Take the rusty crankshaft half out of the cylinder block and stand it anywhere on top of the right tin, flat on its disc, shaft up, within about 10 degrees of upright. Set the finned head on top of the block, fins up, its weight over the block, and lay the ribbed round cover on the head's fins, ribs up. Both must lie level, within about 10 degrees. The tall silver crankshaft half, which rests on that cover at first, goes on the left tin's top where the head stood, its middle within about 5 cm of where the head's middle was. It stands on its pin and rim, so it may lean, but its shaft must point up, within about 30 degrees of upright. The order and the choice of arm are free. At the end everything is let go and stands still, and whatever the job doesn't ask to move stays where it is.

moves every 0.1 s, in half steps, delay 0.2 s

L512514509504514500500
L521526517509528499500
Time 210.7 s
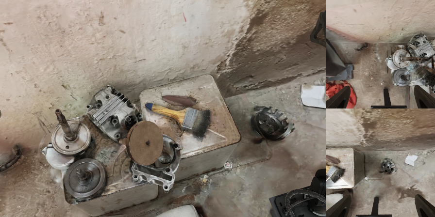C562 R586612355489588546597499526094 L415609307487588546597501525094

L541542526518548498500
L557540535529564496500
L569534533539574498493
L576530531546578498493
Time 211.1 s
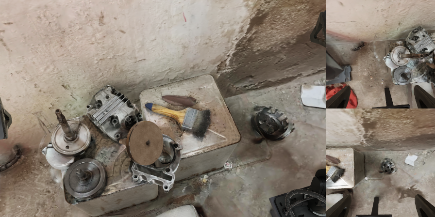C562 R586612355489588546597499526094 L418618308495589546599499514094

L582528520549578499490
L586524511553580501493
L592522501556580500490
L594520495558580500493
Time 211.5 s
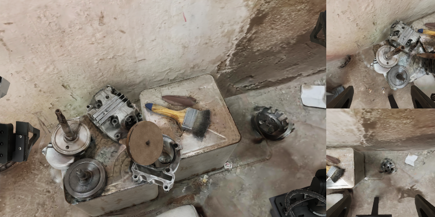C562 R586612355489588546597499526094 L429629309515582555598496479083

L598522490558578499492
L600522489561576497500
L603522494562576496495
L605520499563576496500
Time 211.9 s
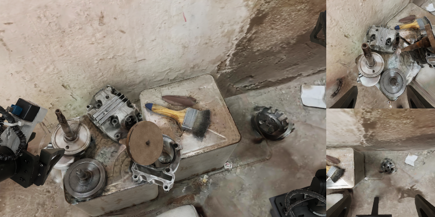C562 R586612355489588546597499526094 L441638305536571560585502447071

L603518509566574495500
L597516515567572493500
L588512527570570490500
L583512536571568488500
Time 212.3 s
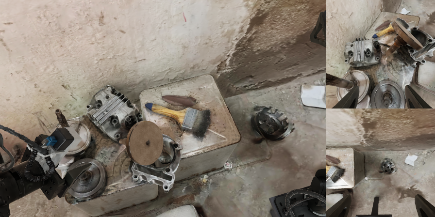C562 R586612355489588546597499526094 L455648304558557558562515423068

L576508535567560487500
L569502533563554485500
L558484526554540486500
L550480521541530488500
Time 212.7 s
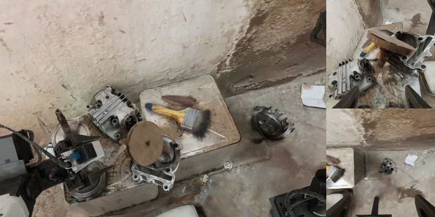C562 R586612355489588546597499526094 L467656308576542549538531413068

L540476509528522489500
L531478503517516489500
L520484497509512488500
L518488492502510488500
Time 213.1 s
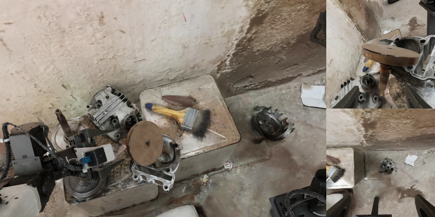C562 R586612355489588546597499526094 L473657312583533546528546416068

L516492487500510489500
L515492484498510489500
L515492484497510490500
L515494482497510490500
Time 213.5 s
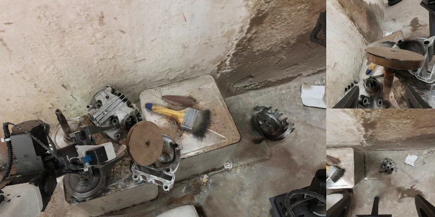C562 R586612355489588546597499526094 L473656313583531546528550418068

L515494484495508490500
L515496484495508490500
L515496484497510490500
L515496484497510490500
L515494484497510490500
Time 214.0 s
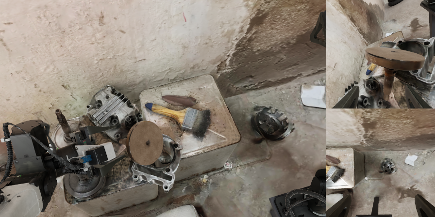C562 R586612355489588546597499526094 L473656313583530546528550418068

L513494483497510490500
L515494484497510490500
L515494484497510492500
L513494483497508492500
L513494483497508492500
L513494483497508492500
L513494483497508492500
L513494483497508492500
L512494485497508492500
L509496486498506493500
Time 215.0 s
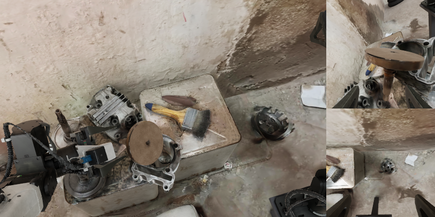C562 R586612355489588546597499526094 L474656313584530545527549417068

L505498491498504495500
L505498493
L503496497
L503496499
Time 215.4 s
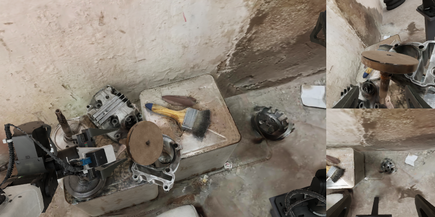C562 R586612355489588546597499526094 L475655312586528543527548416068

L503496499
L525506507503508499488
L547518516504514500488
L550522519504512500493
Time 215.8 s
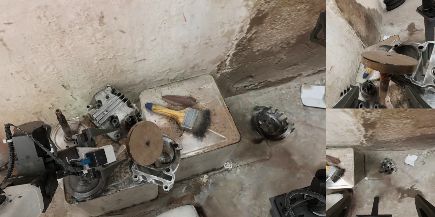C562 R586612355489588546597499526094 L475655311586528542526547416065

L538516525505504498500
L522506527509498499500
L515504527509496499500
L511508521506494500500
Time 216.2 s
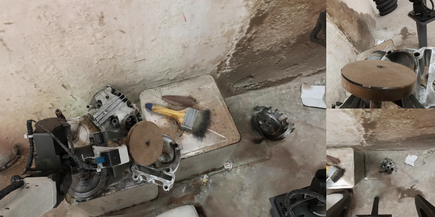C562 R586612355489588546597499526094 L483658312590526534519546413055

L508512518504494501500
L505514515501494503500
L506514513499494502500
L505516508497494503500
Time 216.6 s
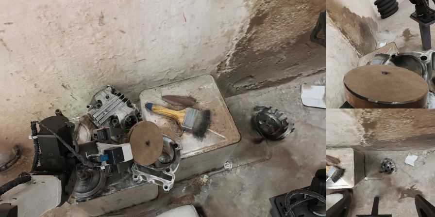C562 R586612355489588546597499526094 L485658314591523535520549415055

L504516506497496503500
L504516506497496503500
L504516506497496503500
L504516506497496503500
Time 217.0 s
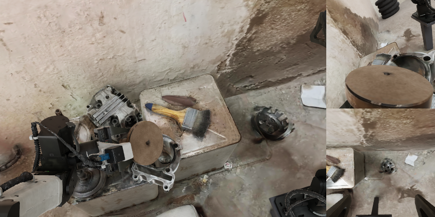C562 R586612355489588546597499526094 L486658315591522535521550416055

L503516503496496505500
L503516503496496505500
L503516503496496505500
L503516503496496505500
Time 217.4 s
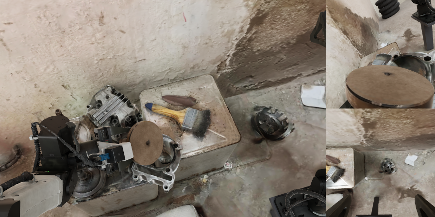C562 R586612355489588546597499526094 L486658315591522535521550416055

L503516503496496505500
L503516503496496505460
L503516503496496505460
L500510511499494504464
L500510511499496504464
L500510511499496504464
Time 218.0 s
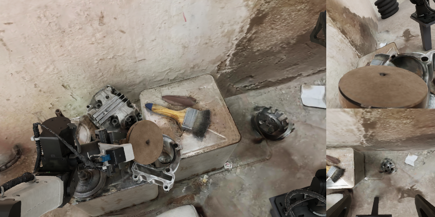C562 R586612355489588546597499526094 L486658314591522535520549415037

L501470520517500500490
L502430529536504496490
L505414527541508494490
L508396524548514492490
L505368526544510495490
L505338527542506497490
L516338570554494516490
L529348609566488534490
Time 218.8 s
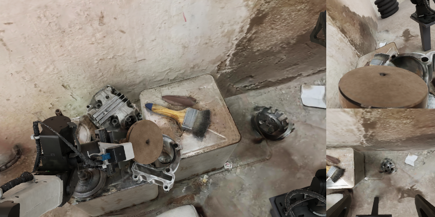C562 R586612355489588546597499526094 L486657314591524535521547414037

L555366643575484550490
L568376658579480556490
L575388657578480560490
L576386651580480560490
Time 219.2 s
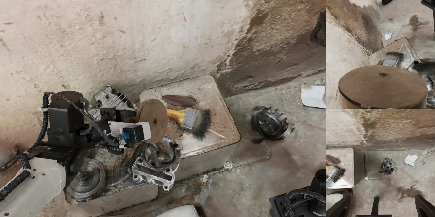C562 R586612355489588546597499526094 L492649325582538543514559421037

L572376638582484559490
L574360633586486556490
L575350625586488554490
L576342621587488552490
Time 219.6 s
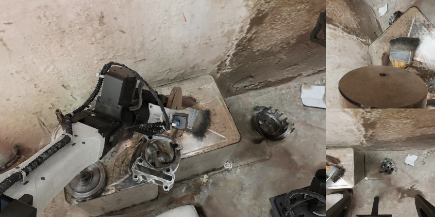C562 R586612355489588546597499526094 L503656338560564549487568428037

L576340610585488552490
L572340602585488552490
L569342588585488552490
L565344578583486551490
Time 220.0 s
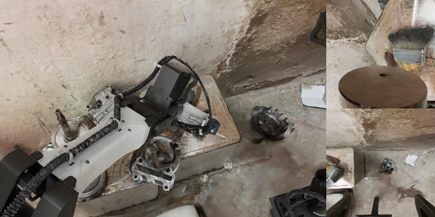C562 R586612355489588546597499526094 L514660343534575557455566440037

L561344564583486553490
L559344554582484555490
L557340541584484555490
L554338531586482556490
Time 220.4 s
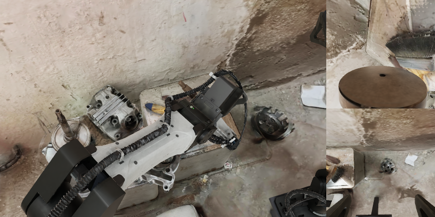C562 R586612355489588546597499526094 L525663342511574567427551456037

L552334515587482559490
L548332503589480559490
L546348498584480545490
L543364495580478532490
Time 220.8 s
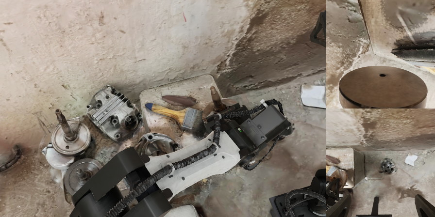C562 R586612355489588546597499526094 L537664337494560579408527472037

L519396512565478514490
L502422529555476502490
L489404541550476491490
L483384549552472486490
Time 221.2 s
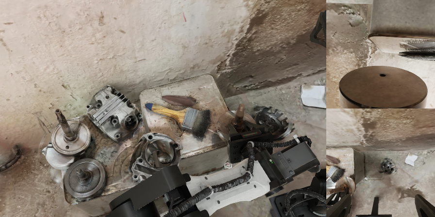C562 R586612355489588546597499526094 L546668329489548587402508483037

L482368549553472484490
L483362549551472483490
L482364549551472483490
L482364549551472483490
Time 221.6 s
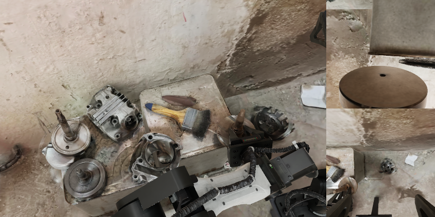C562 R586612355489588546597499526094 L546672328489548587401506484037

L482364549551472483490
L482364549551472483490
L474372552559466480490
L467380558567460476490
L467398554564462479490
L466422545554466486490
L466456532537472497490
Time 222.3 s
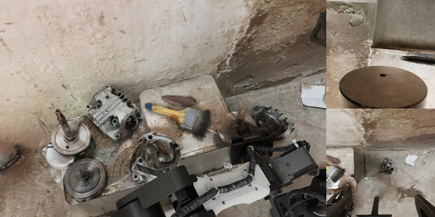C562 R586612355489588546597499526094 L547670330488543590402511482037

L470480523526480504490
L470496517519484507490
L472506513511488511490
L477484517517488506490
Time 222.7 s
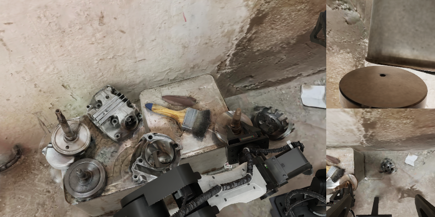C562 R586612355489588546597499526094 L545675331485541590403510480037

L478468519520486503490
L477468521520486503490
L478468519520486503490
L477468521520486503490
L477468521520486503490
L477468521520486503490
L477468521520486503490
L477468521520486503534
L478468519520486503534
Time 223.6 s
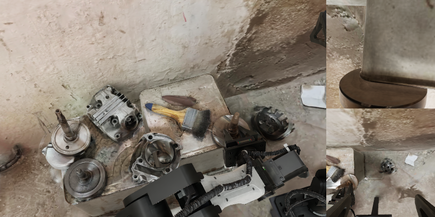C562 R586612355489588546597499526094 L545678331485542589402507481037

L478470519518488503529
L486488508505494504500
L496500499
L498504493496502505500
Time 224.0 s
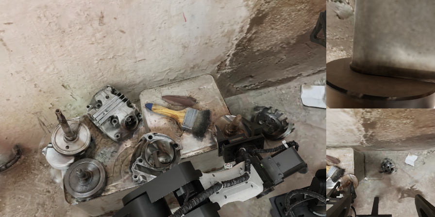C562 R586612355489588546597499526094 L542674334480534592404510475069

L498506493496502505500
L502478488492504505500
L508450486488508504500
L512404479481512504500
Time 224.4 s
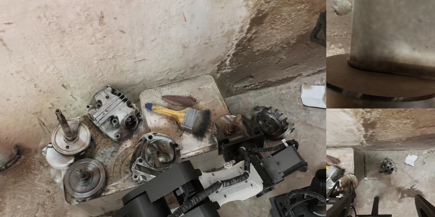C562 R586612355489588546597499526094 L542673334479532592404511474069

L517366472478516502500
L494370483471506485500
L464400493466496472500
L428454503457484460500
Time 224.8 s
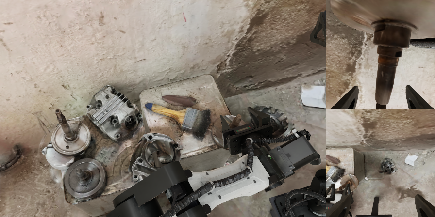C562 R586612355489588546597499526094 L544658335482534592404515476069

L403492514451476454500
L394510515452468447500
L399510507452466439500
L407512497456464434500
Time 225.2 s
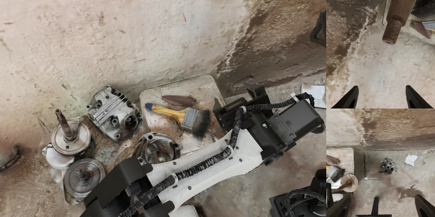C562 R586612355489588546597499526094 L535643340483547587414536464069

L410518489457462432500
L409534487455460432500
L410550483453460433500
L413558480453458433500
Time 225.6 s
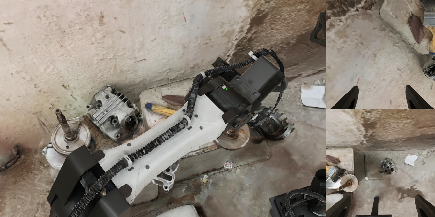C562 R586612355489588546597499526094 L519638347484561578441557443069

L421558477453456433500
L427556472455454432500
L432552470456454430500
L437550463454452429500
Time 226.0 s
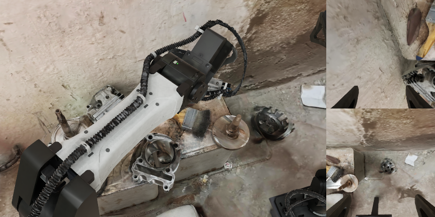C562 R586612355489588546597499526094 L502642352488574566479563425069

L444544462454452429500
L451538456454450429500
L455536449454450429500
L459530444452450428507
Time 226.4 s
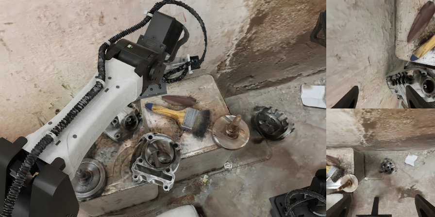C562 R586612355489588546597499526094 L487645355495583555521555419069

L465526440452448428507
L476534444456456436507
L486544448458464441500
L504556455465480457500
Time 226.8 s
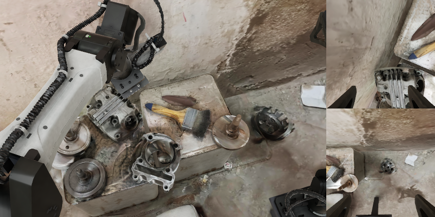C562 R586612355489588546597499526094 L475647356505588546559535427077

L516562463472492468500
L527556469477502476500
L530550477483506478500
L529542481484506481500
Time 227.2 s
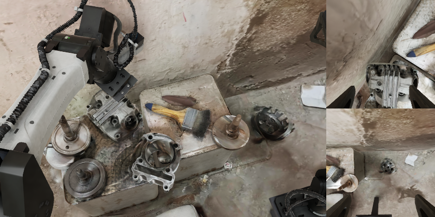C562 R586612355489588546597499526094 L470651354512591540573519434079

L527542478483506483500
L528540476482506485500
L527540474482506485500
L527542474482506485500
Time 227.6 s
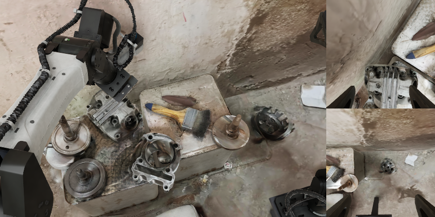C562 R586612355489588546597499526094 L470652355514590540574518435079

L527542474482506487500
L527540474482508487500
L527538474482508487500
L527540474482508487500
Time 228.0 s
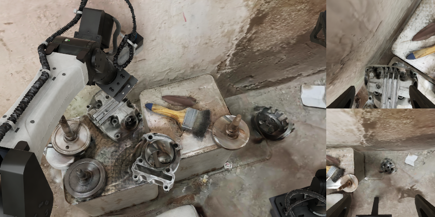C562 R586612355489588546597499526094 L470652355514590541574518435079

L527538474482508487500
L527538474482508487500
L527538474482508487500
L527538474482508487500
L527538474482508487500
L525536473482506487500
L520530475485506490500
L514518480488504491500
L511508483492502493500
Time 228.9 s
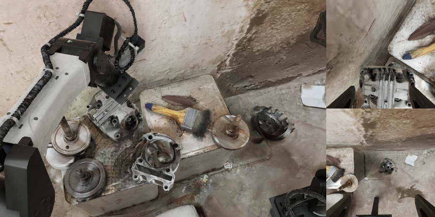C562 R586612355489588546597499526094 L472656354517591537573513433079

L510508485493502495500
L508508486493502495500
L508506486493502495500
L507504488493502495500
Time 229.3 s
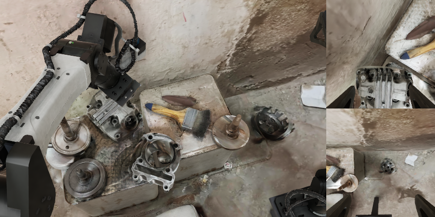C562 R586612355489588546597499526094 L472657353519592535573511432079

L507504488493502495500
L507504488493502495500
L507504488495502496500
L505540493493502495479
L501574498495502496479
L498580499495502496488
L498564506
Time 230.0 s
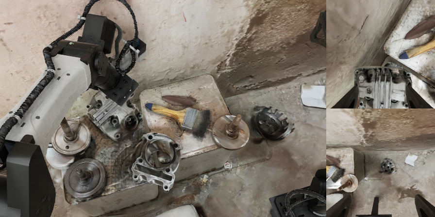C562 R586612355489588546597499526094 L473659352520592534573510432064

L501532513506502496500
L504514517510502495500
L505512510508502497500
L502512505
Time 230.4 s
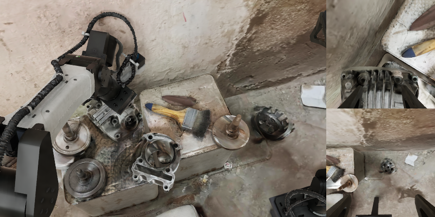C562 R586612355489588546597499526094 L472670351519593531573507432058

L501510503
L500510500
L499510497
L499510497
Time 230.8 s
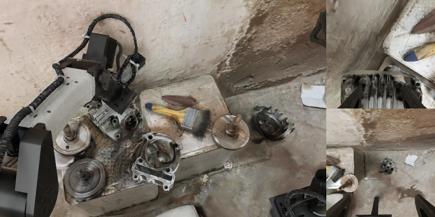C562 R586612355489588546597499526094 L472671352520592533573508432058

L500508496
L498508495
L498508495
L498508495
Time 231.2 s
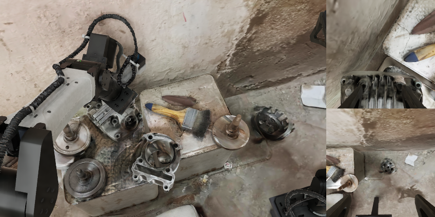C562 R586612355489588546597499526094 L472671352521592534573508432058

L498508495
L498508495
L498508495
L498506495
L498506493
L498506493
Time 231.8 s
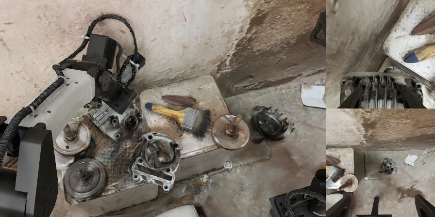C562 R586612355489588546597499526094 L472671353521591534573508432058

L498506493
L497506492
L497506492
L497506492
L497504492
L497504492
L497504492
L497504492
L497504492
L497504492
L497504492
L497504492
L496504494
L498504495
L497504497
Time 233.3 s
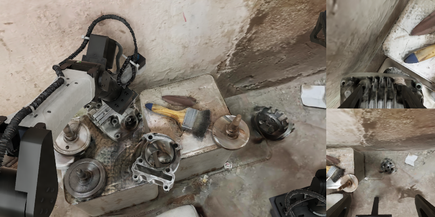C562 R586612355489588546597499526094 L472671353522591534573508432058

L498504495497500501460
L498504495497500501460
L494502498499498504460
L494502498499498504460
L494502498499498504460
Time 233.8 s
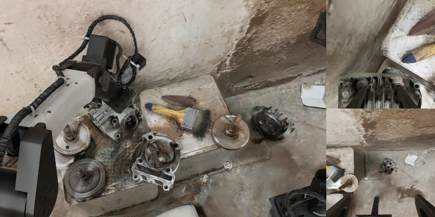C562 R586612355489588546597499526094 L473671352523591534572507431045

L512436537522500493490
L529370575547502484490
L538344587560502476490
L544318598575504466490
L547290597587504456490
L547262595602504447490
L549242591609504443490
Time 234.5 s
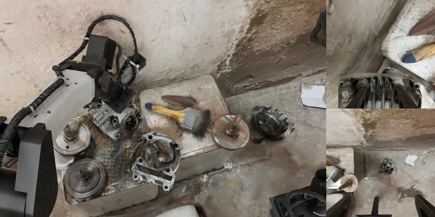C562 R586612355489588546597499526094 L473671352524591535572507431045

L550228588612502442490
L549220580614502443490
L543216572616502443490
L537210561615498445490
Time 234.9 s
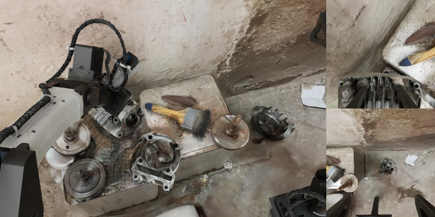C562 R586612355489588546597499526094 L473665352534580549576508435045

L531202554616496448490
L528192545615494450490
L527184536615494452490
L527160531605496459490
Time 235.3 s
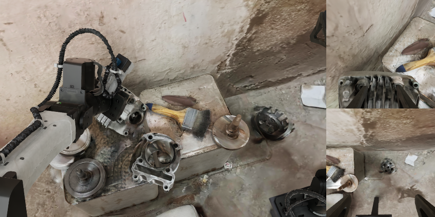C562 R586612355489588546597499526094 L473659350539567563581507442044

L527138531598500467490
L527112531597500470490
L524096526594498472490
L536124501592500473490
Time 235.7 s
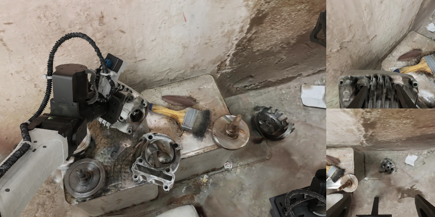C562 R586612355489588546597499526094 L473650346540559570585505447043

L551160468590504472490
L568208434583510472490
L579244416577514467490
L577268409574512464490
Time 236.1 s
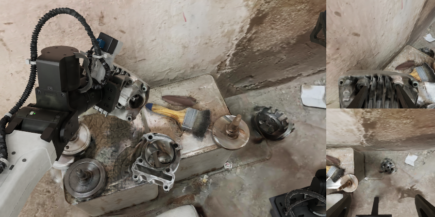C562 R586612355489588546597499526094 L475630344540554575586507449043

L571284409570510462490
L567286414568506457490
L563278419568504451490
L570268417570506445490
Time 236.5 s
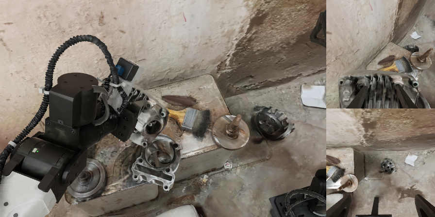C562 R586612355489588546597499526094 L486629326546554570581506442043

L575260415570510439490
L555262450568506438490
L531266486566500439490
L511272517564492439490
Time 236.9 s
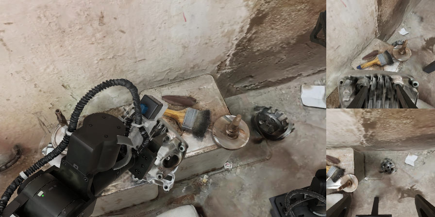C562 R586612355489588546597499526094 L497629308554554565575506434043

L505274526565490441490
L510272523565492441490
L511270521564494439490
L513270522564494439490
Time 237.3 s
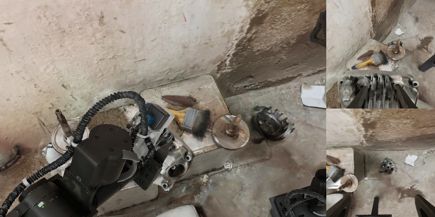C562 R586612355489588546597499526094 L498628305554554564574505433043

L514270520564494439490
L514270520566496439490
L520292538565492441490
L528314556564490443490
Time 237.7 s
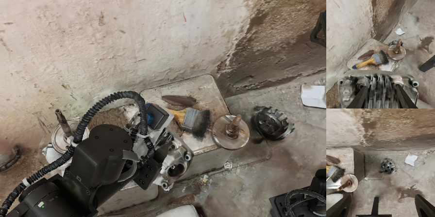C562 R586612355489588546597499526094 L498628305554554565575505434043

L533344564554488452490
L542360569545490459490
L545364568535490469490
L544382564523492479490
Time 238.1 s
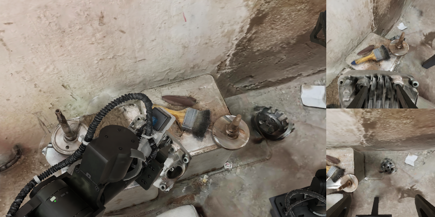C562 R586612355489588546597499526094 L498636307550559563576506435043

L546396565515492489490
L547410563508492495490
L544416559508494497490
L543424557507494498490
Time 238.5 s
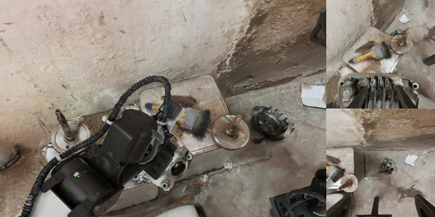C562 R586612355489588546597499526094 L501640311545568558576505435042

L540428552507494498490
L539434549506494500490
L538440546506494500490
L538444546506494502490
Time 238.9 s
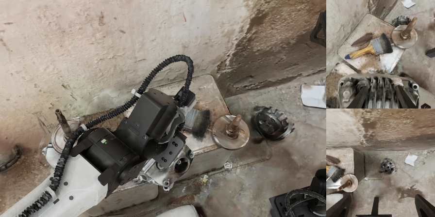C562 R586612355489588546597499526094 L504645315536580548575505435042

L534452545508494501490
L532458540508496501490
L529448537515496495490
L526440533518496492490
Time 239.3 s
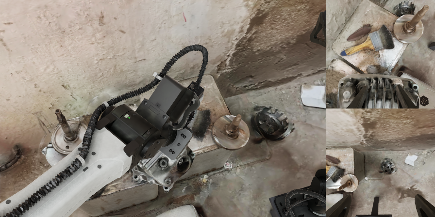C562 R586612355489588546597499526094 L506649317528588539575505435042

L527440531521498491490
L527440531521498489490
L527440531521498489490
L527440531521498489490
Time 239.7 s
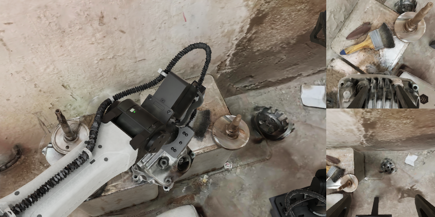C562 R586612355489588546597499526094 L506650317526589537575505435042

L527440531521498489490
L527440531521498489490
L527440531521498489490
L527440531521498489490
L525442531521498489490
L523442530520496486490
L523442530521496484490
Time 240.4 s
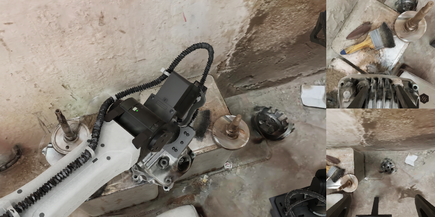C562 R586612355489588546597499526094 L506650317524590537575506434042

L522444532521496484490
L522444532521496484524
L522442532521496484523
L523444530521498484521
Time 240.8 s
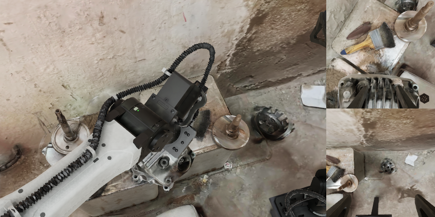C562 R586612355489588546597499526094 L506649318524590537575507434043

L517468513511500487500
L509484499505500491500
L508486497503500493500
L499470485494502498500
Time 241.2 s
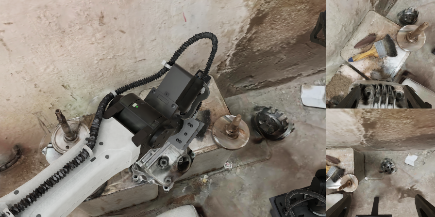C562 R586612355489588546597499526094 L508644322526586544576510436064

L489454472484504503500
L440444477481484504500
L391460482476466508500
L341484480473446509500
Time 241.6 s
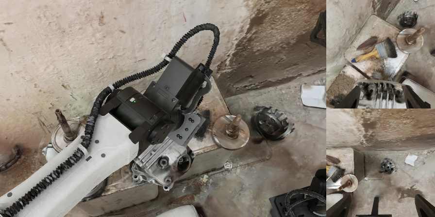C562 R586612355489588546597499526094 L508637323526585546577510437064

L317478480476432506500
L314464470485426501500
L320462462487422499500
L324470450487422499500
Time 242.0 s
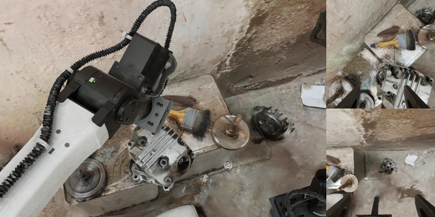C562 R586612355489588546597499526094 L487632325511589544590510457064

L327478443487420499500
L343494440488426498505
L363506439490432498505
L412528456491456496500
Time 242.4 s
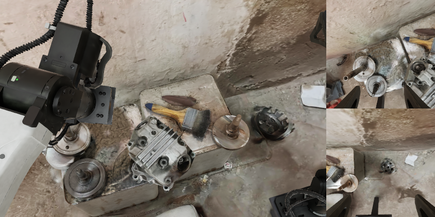C562 R586612355489588546597499526094 L458626322493589544599510495066

L452552469488476498500
L483556478487488495500
L493546489491492495500
L495528496498494495500
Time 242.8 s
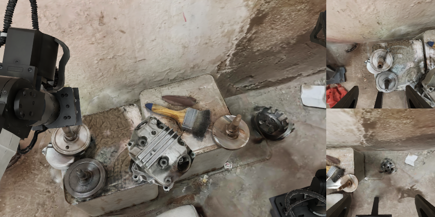C562 R586612355489588546597499526094 L444627318483590540598511516069

L497524497498494495500
L498522495498494495500
L498522493498494495500
L498522493498494495500
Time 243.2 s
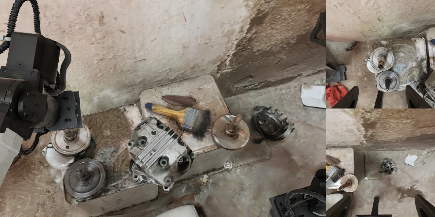C562 R586612355489588546597499526094 L444629318483591539598512517069

L497522492498494495500
L497520492498494495500
L497520490496494494500
L497520490496494494500
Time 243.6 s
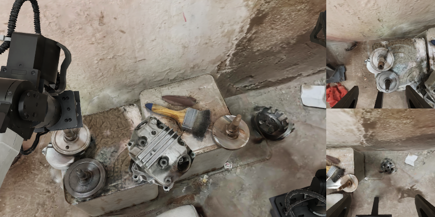C562 R586612355489588546597499526094 L444629319483590539598512517069

L497520490496494494500
L497520490496494494500
L497520490496494494500
L497520490496494494500
L501518492498496495500
L504510495
L505502498
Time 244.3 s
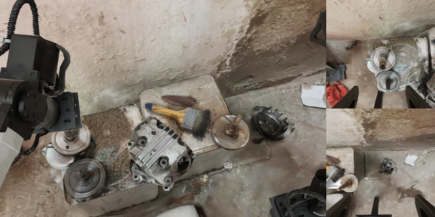C562 R586612355489588546597499526094 L443631318482591537598512518069

L506498500
L507498498
L505498498
L505498498
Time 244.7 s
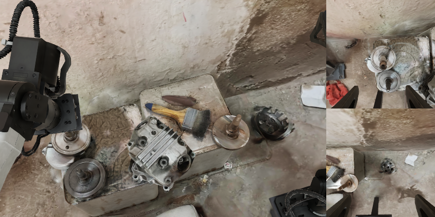C562 R586612355489588546597499526094 L442632318482591536597512519069

L505498498
L505498498
L505498498
L505498498
L505498498
L503498497
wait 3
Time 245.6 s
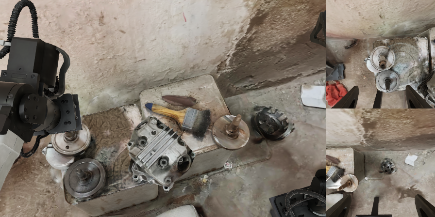C562 R586612355489588546597499526094 L443631318483591537598511519069

hold
L497532514499500497494
L493562529499500497494
L491574535499500497488
L493568540500502500491
L497554542502504501490
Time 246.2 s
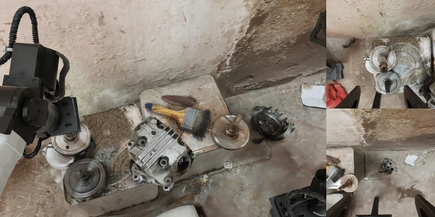C562 R586612355489588546597499526094 L442637318483592536597510521062

L498546538502506501494
L497538531501506503494
L499532525499506502500
L499526521499506502500
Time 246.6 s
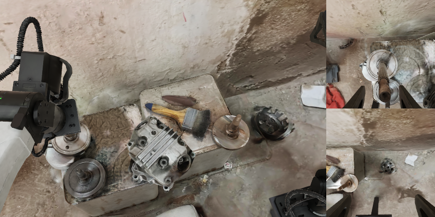C562 R586612355489588546597499526094 L441645322484592537597508522049

L501522515497506501500
L500520511497506503500
L501518509495506502500
L502518507495506502500
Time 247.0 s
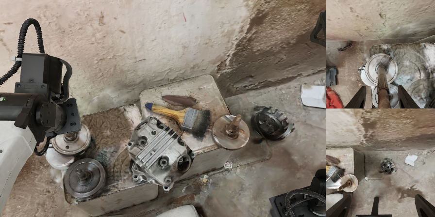C562 R586612355489588546597499526094 L440647324484591539597508522047

L500516504493506502500
L500516504493506502500
L500516504493506502500
L501516503492504503500
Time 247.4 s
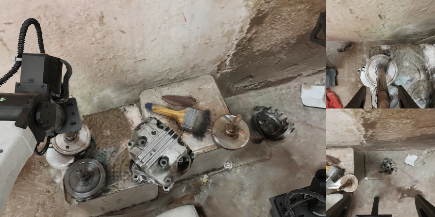C562 R586612355489588546597499526094 L440647324484591539597508522047

L501516503492504503500
L501516503492504503500
L501516503493504502500
L503514503493504502500
L501512503495504502500
L501506503497504503500
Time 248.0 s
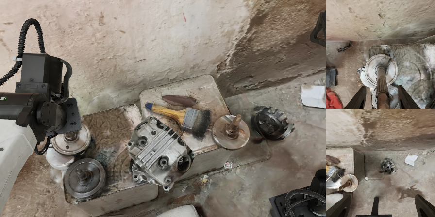C562 R586612355489588546597499526094 L440648324484591538597508522047

L501506503497504503500
L501506503497504503500
L501506503497504503500
L503506503497504503500
L503506503497506501500
L503506503497506501500
L503506503497504501500
L501506503
L501506503
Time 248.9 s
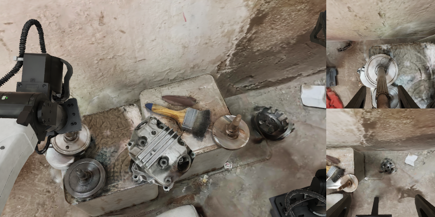C562 R586612355489588546597499526094 L440648325484591538597508521047

L501506503
L501506503
L501506503
L501506503
L501506503
L501504503
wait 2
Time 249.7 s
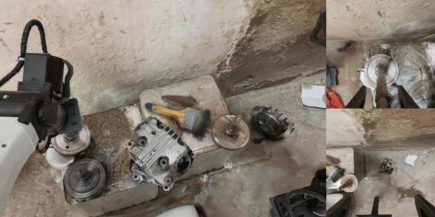C562 R586612355489588546597499526094 L440649325484592537598509520047

hold
L502500501499502502460
L502500501499502502460
L503500499500502500475
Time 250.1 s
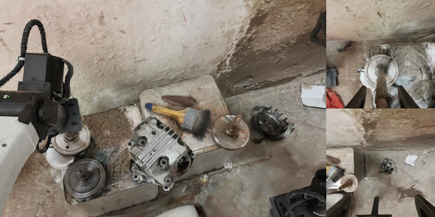C562 R586612355489588546597499526094 L440649325484592537598509520036

L500500500500500500485
L500500500500500500485
L503500499500500500485
L500468522515500501490
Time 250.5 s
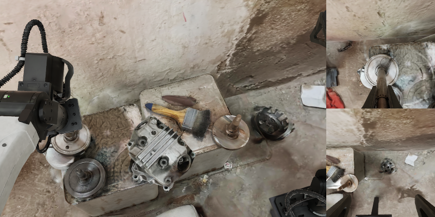C562 R586612355489588546597499526094 L440649325484592537598509520016

L497436542527498502490
L494412555539498504490
L493388568550496504490
L492366561547496505490
L490346554545496506490
L502312567552504503490
L512284582563514503490
L536296603571544499490
L558318618574570496490
L575344618573586493490
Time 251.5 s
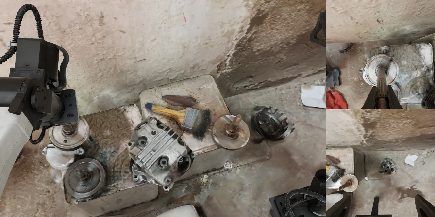C562 R586612355489588546597499526094 L441639327486591539598508516016

L584354617571594493490
L588352612574596490490
L590340611580596486490
L593334606582596480490
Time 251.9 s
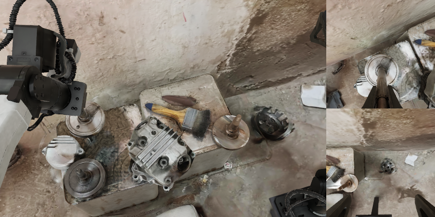C562 R586612355489588546597499526094 L451639333508591541598501478016

L597334601582598475490
L592338601578590470490
L589346598572580467490
L570348576565558469490
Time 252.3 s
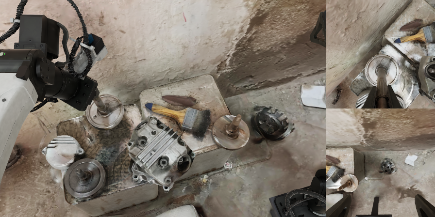C562 R586612355489588546597499526094 L460640339531588537581496441016

L554348550558540471490
L544344532553526473490
L540342530551518472490
L538342534552516470490
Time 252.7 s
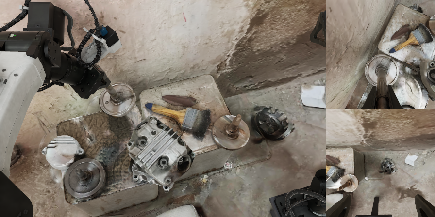C562 R586612355489588546597499526094 L465641346543584533565497424016

L538342536552514470490
L538342536552514470490
L538342536552514470490
L535360532555512467490
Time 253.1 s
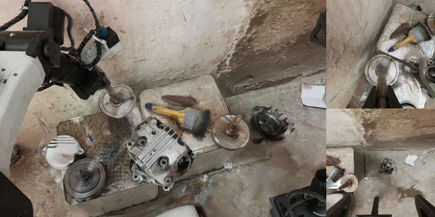C562 R586612355489588546597499526094 L465641346543585532564497423016

L530378528558508464490
L532394529556510466490
L532394527555510467490
L529382524551512468490
L525380524551512466490
L516390519552514458490
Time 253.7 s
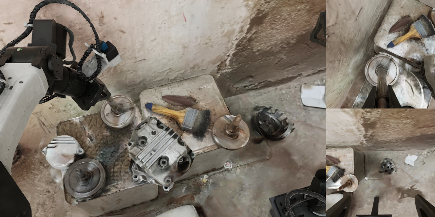C562 R586612355489588546597499526094 L464650343544585530565493424016

L511398515553516452490
L504410512550516446490
L499422508546516447490
L497444503535510460490
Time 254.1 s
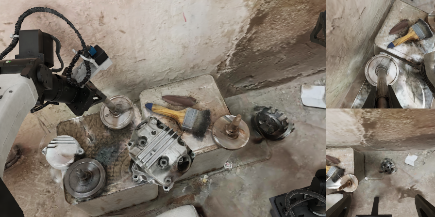C562 R586612355489588546597499526094 L461651342552578534565489425016

L494466498523506472490
L504462500520506482490
L512458502518506486490
L513456505517506489490
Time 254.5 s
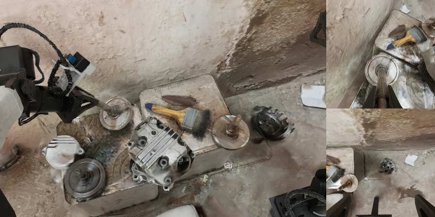C562 R586612355489588546597499526094 L456654340562569538564483425016

L515454506516506491490
L515454506516506491490
L515454506516506491490
L515454506516506491490
L515454506516506491490
L515456506516506491490
L513456505516506491490
L513456505516506491540
L513458505516506491540
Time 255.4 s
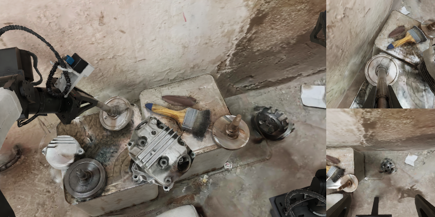C562 R586612355489588546597499526094 L456654340563568538564483425016

L512462502514504492540
L505490498501502496516
L501510496492500499509
L498514493489498500500
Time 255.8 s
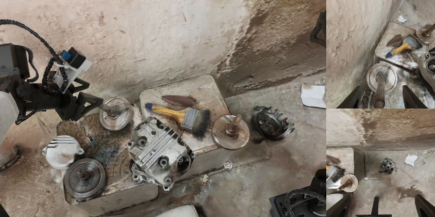C562 R586612355489588546597499526094 L458646342567561543561489421064

L498516495489498500500
L498516495489498500500
L498516495489498500500
L480494486486496503500
L461474479481494506500
L436470461480498520500
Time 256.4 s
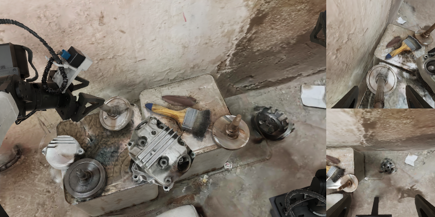C562 R586612355489588546597499526094 L458646342567560543560489421069

L419484442478502535500
L416530417476514551500
L420564401477526562500
L419576399476538568500
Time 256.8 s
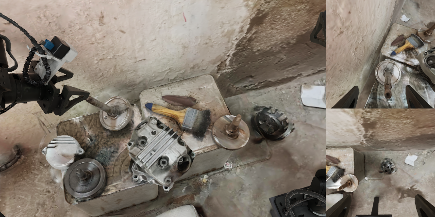C562 R586612355489588546597499526094 L449638341562565545561497421069

L415576402477546571500
L413574407474552569500
L413574409471556566500
L414576412462560560512
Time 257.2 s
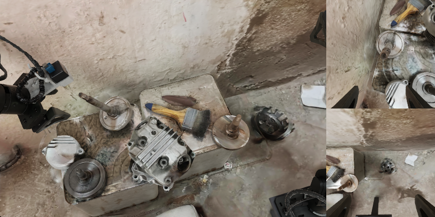C562 R586612355489588546597499526094 L438646332546582535546512412069

L416580412457562556512
L430590420455554545519
L444594421457546535513
L462590430461530524507
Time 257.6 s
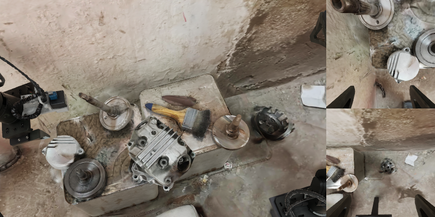C562 R586612355489588546597499526094 L428654325527594521515518403084

L475592437465516514500
L480576452470506510500
L483560461476502508500
L484546464476500506500
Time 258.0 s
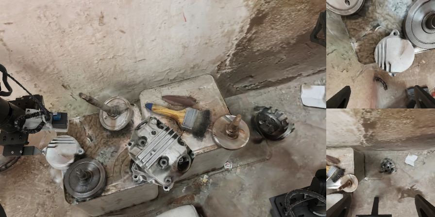C562 R586612355489588546597499526094 L424663321519598510499511401093

L486540463476498506500
L488538459475498503500
L488536457473498503500
L489536455473498503500
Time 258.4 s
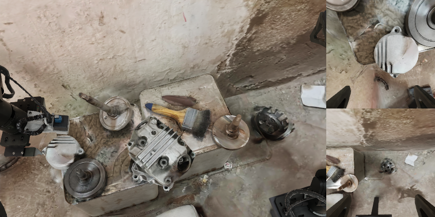C562 R586612355489588546597499526094 L423665321518598511497512401093

L489536455473498503500
L489536455473498503500
L491536456473496503500
L491534456473496503500
L491536456473496503500
L490536453473496503500
L492536454473496503500
L492536454473496503500
L491534456473496503500
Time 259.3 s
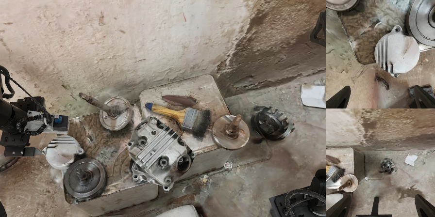C562 R586612355489588546597499526094 L423666322518598512497512401093

L489534455473496503500
L491534456473496503500
L491534456473496503500
L491534456473496503500
L491534456473496503500
L491534456473496503500
L493530457475496503500
L496518464480498501500
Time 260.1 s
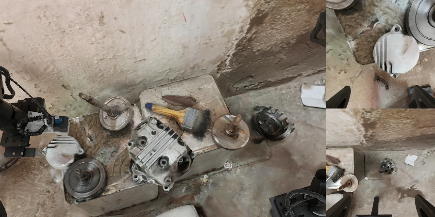C562 R586612355489588546597499526094 L422667321517598510497510401093

L500506472485498501500
L502500477488498498500
L503500480490498498500
L503500480490498498500
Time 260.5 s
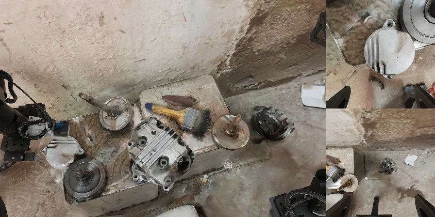C562 R586612355489588546597499526094 L421670318516599504497505400093

L505500482490498498500
L505500482490498498500
L503532482491498496500
L503564480491498496500
L509578482493498497500
L512572496
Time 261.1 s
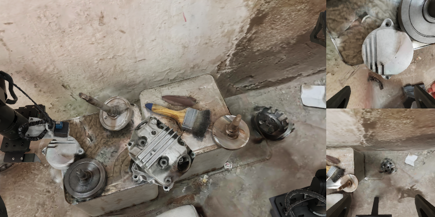C562 R586612355489588546597499526094 L421672317516599502497503400093

L521538512
L533514519507500505500
L540502517505500504500
L544496513
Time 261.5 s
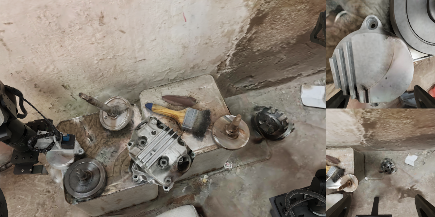C562 R586612355489588546597499526094 L423682313518598498498498400093

L535494509
L528490506
L524488505
L524488505
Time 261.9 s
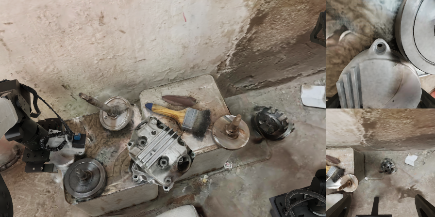C562 R586612355489588546597499526094 L428684315517599498497498400093

L522488504
L520488503
L516488502
L516488502
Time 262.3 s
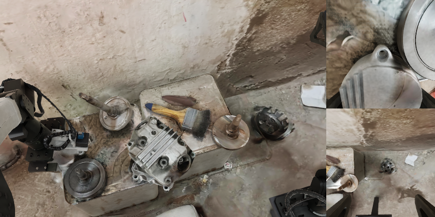C562 R586612355489588546597499526094 L430684315516599498498498400093

L515488501
L515488501
L515488501
L515488501
L515488501
L512488502
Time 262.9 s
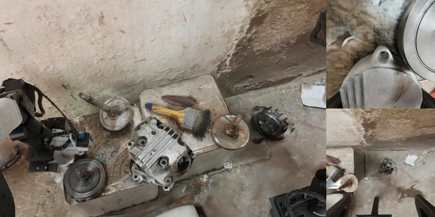C562 R586612355489588546597499526094 L430684315516599498499499400093

L507488505
L503492503
L501496503
hold
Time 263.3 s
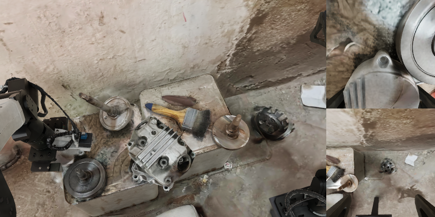C562 R586612355489588546597499526094 L432683315516599499498500400093

hold
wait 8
L502498501501500498460
L499498502501500498460
L500498500501500498460
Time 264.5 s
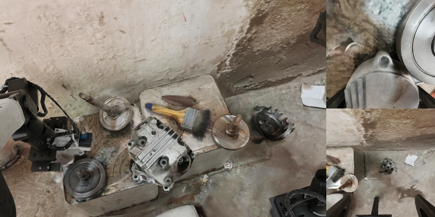C562 R586612355489588546597499526094 L432682315516599500498500400090

L500498500501500498460
L500498500500500500460
L490472503
L479446505
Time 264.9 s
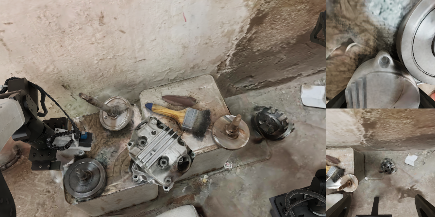C562 R586612355489588546597499526094 L432682315516599500498500400088

L474404505
L475370503500498500490
L506364483497492501490
L540374462493488502490
L574392445487482501490
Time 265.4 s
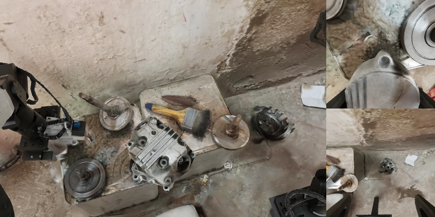C562 R586612355489588546597499526094 L430670319515599504499504400088

L593400447487480501490
L597406460488474504490
L594410467490470505490
L584424476492468505490
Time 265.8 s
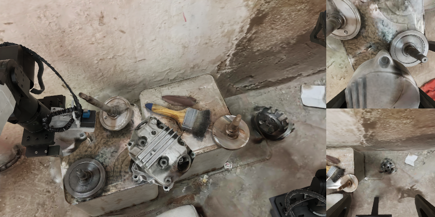C562 R586612355489588546597499526094 L442652315515599504504504400088

L572438480493468506490
L561450485493470506490
L561458491497472507490
L565464497498472506490
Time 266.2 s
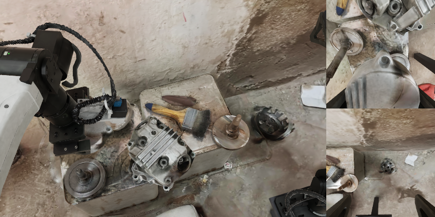C562 R586612355489588546597499526094 L459642312515599504513502401088

L568472502498474506490
L569484505498472506490
L572496508498472506490
L573506511498472506490
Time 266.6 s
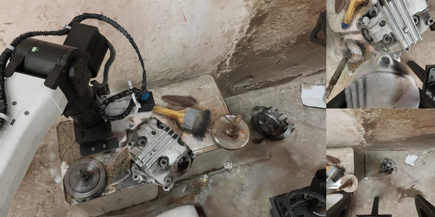C562 R586612355489588546597499526094 L472635311516599505521502402088

L575512511500472504490
L576514514503472503490
L572514519506474502490
L558512528508478501490
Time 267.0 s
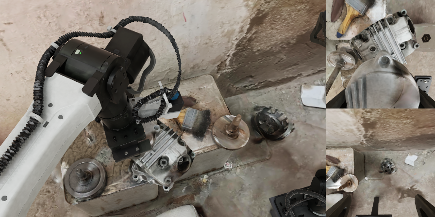C562 R586612355489588546597499526094 L485636307514599503530498405088

L547518535511480500490
L537522538513484499490
L534528534513488499490
L531534531510490502490
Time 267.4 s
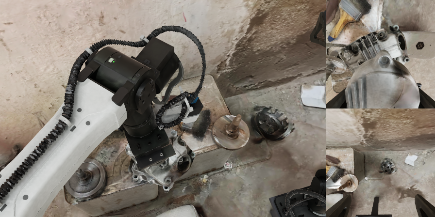C562 R586612355489588546597499526094 L493638305514599502538496407088

L521532529507492503490
L514530531509494504490
L509532531509496504490
L506536530507498503490
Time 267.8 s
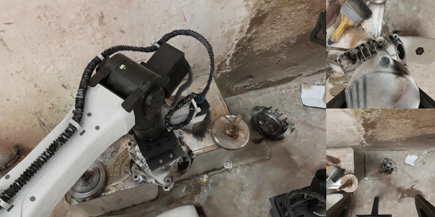C562 R586612355489588546597499526094 L497640305515599504541497409088

L508534529509498504490
L508530529510500502490
L508526529510500502490
L508520529510500502490
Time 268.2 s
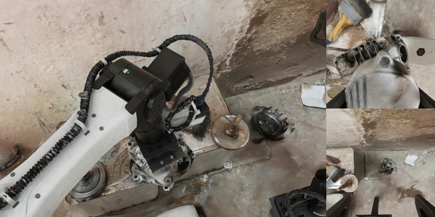C562 R586612355489588546597499526094 L497643305515599503542497409088

L506514528510500502490
L506512528510500502490
L505512526510500502490
L505512526509500504490
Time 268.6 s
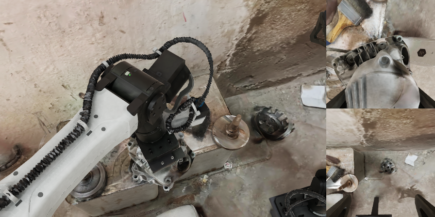C562 R586612355489588546597499526094 L497644306515599504542497409088

L503512525507500503490
L503512525507500503490
L505512526507500503490
L505510526507500503490
L505510526507500503490
L505510526507500503490
L505512526507500503490
L503512525507500503490
L504510523507500503490
L504510523507500503490
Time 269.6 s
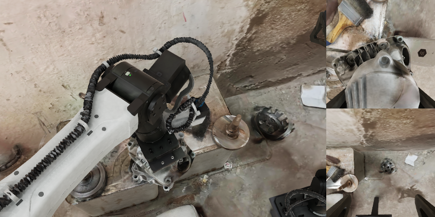C562 R586612355489588546597499526094 L497645306515599504542498409088

L505510521507500503490
L505510521507500503490
L505510521506500502490
L504510519506500502490
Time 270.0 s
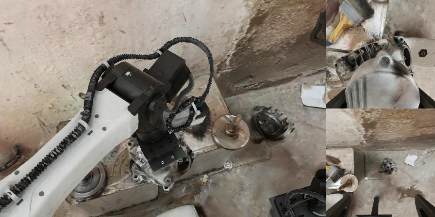C562 R586612355489588546597499526094 L497645307514599505542498409088

L506510519506500502490
L504510519506500502490
L504510519506500502490
L506510519506500502490
L506510519506500502490
L506510519506500502490
L506510519506500502514
L504510519506500502507
L504508517506500502506
L502506511
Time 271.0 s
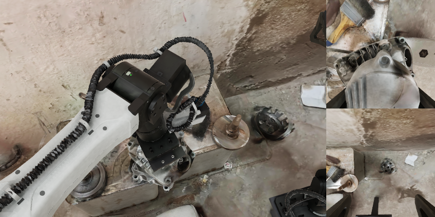C562 R586612355489588546597499526094 L497645307514599506542499409090

L502506511
L500506511
L500476511
L500448511
L478416496507500494500
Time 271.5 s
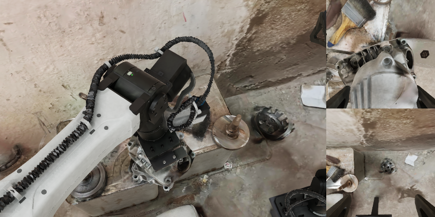C562 R586612355489588546597499526094 L497645308514599506542500409093

L450402475506500489500
L406420443506500483500
L378426426510500474500
L369442412510504468500
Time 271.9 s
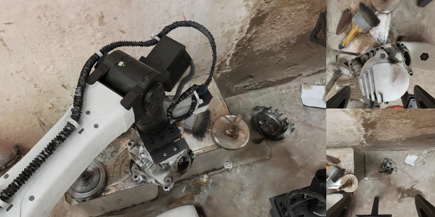C562 R586612355489588546597499526094 L496636309518598512543503410093

L382458410510508468500
L409472423507512471500
L430482431504516472500
L459488444502518477500
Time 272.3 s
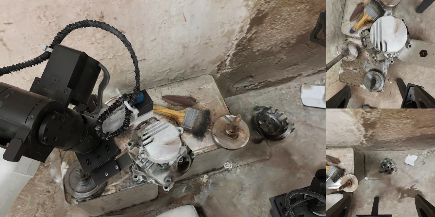C562 R586612355489588546597499526094 L474625299531592523549505413093

L478494451498518482500
L500496460497518486500
L506498468495514490500
L508500473497510492500
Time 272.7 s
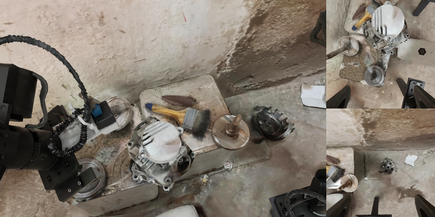C562 R586612355489588546597499526094 L465623295539589525547505412093

L505500474497506492500
L505500476496504494500
L504500478496504494500
L504500478496504494500
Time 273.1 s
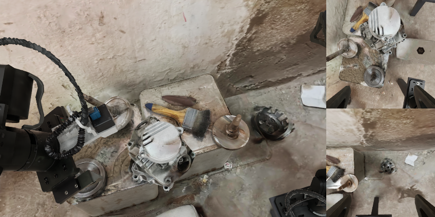C562 R586612355489588546597499526094 L465623294541588524544505410093

L504500478496502494500
L504500478496502494500
L504500478494502493500
L504500478494502493500
L504500478494502493500
L504500478494502493500
L504500478496502494500
L503500482496502494500
L501500485
L502500490
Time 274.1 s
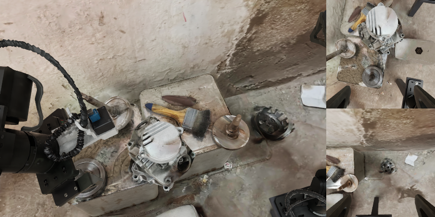C562 R586612355489588546597499526094 L466623293542588523543503410093

L501500492
L501500492
L500500494
L500500494
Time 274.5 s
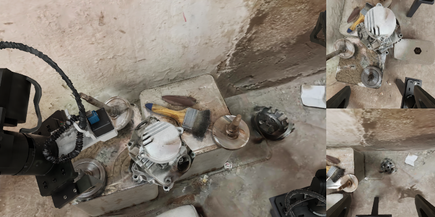C562 R586612355489588546597499526094 L466623292543587522543502410093

L500500494
L500500494
L500500494
L500500494
L500500496
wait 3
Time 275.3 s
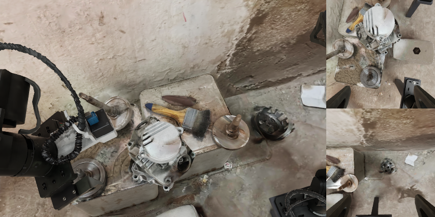C562 R586612355489588546597499526094 L466623291544587522543501409093

hold
hold
hold
hold
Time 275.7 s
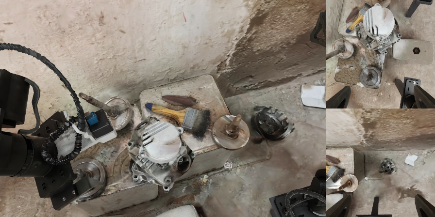C562 R586612355489588546597499526094 L466623291544587522542501409093

hold
hold
hold
hold
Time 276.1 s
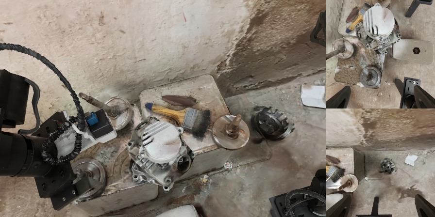C562 R586612355489588546597499526094 L466623291544587522542501409093

hold
hold
hold
hold
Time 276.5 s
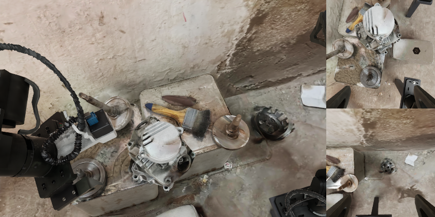C562 R586612355489588546597499526094 L466623291544587522542501409093

done
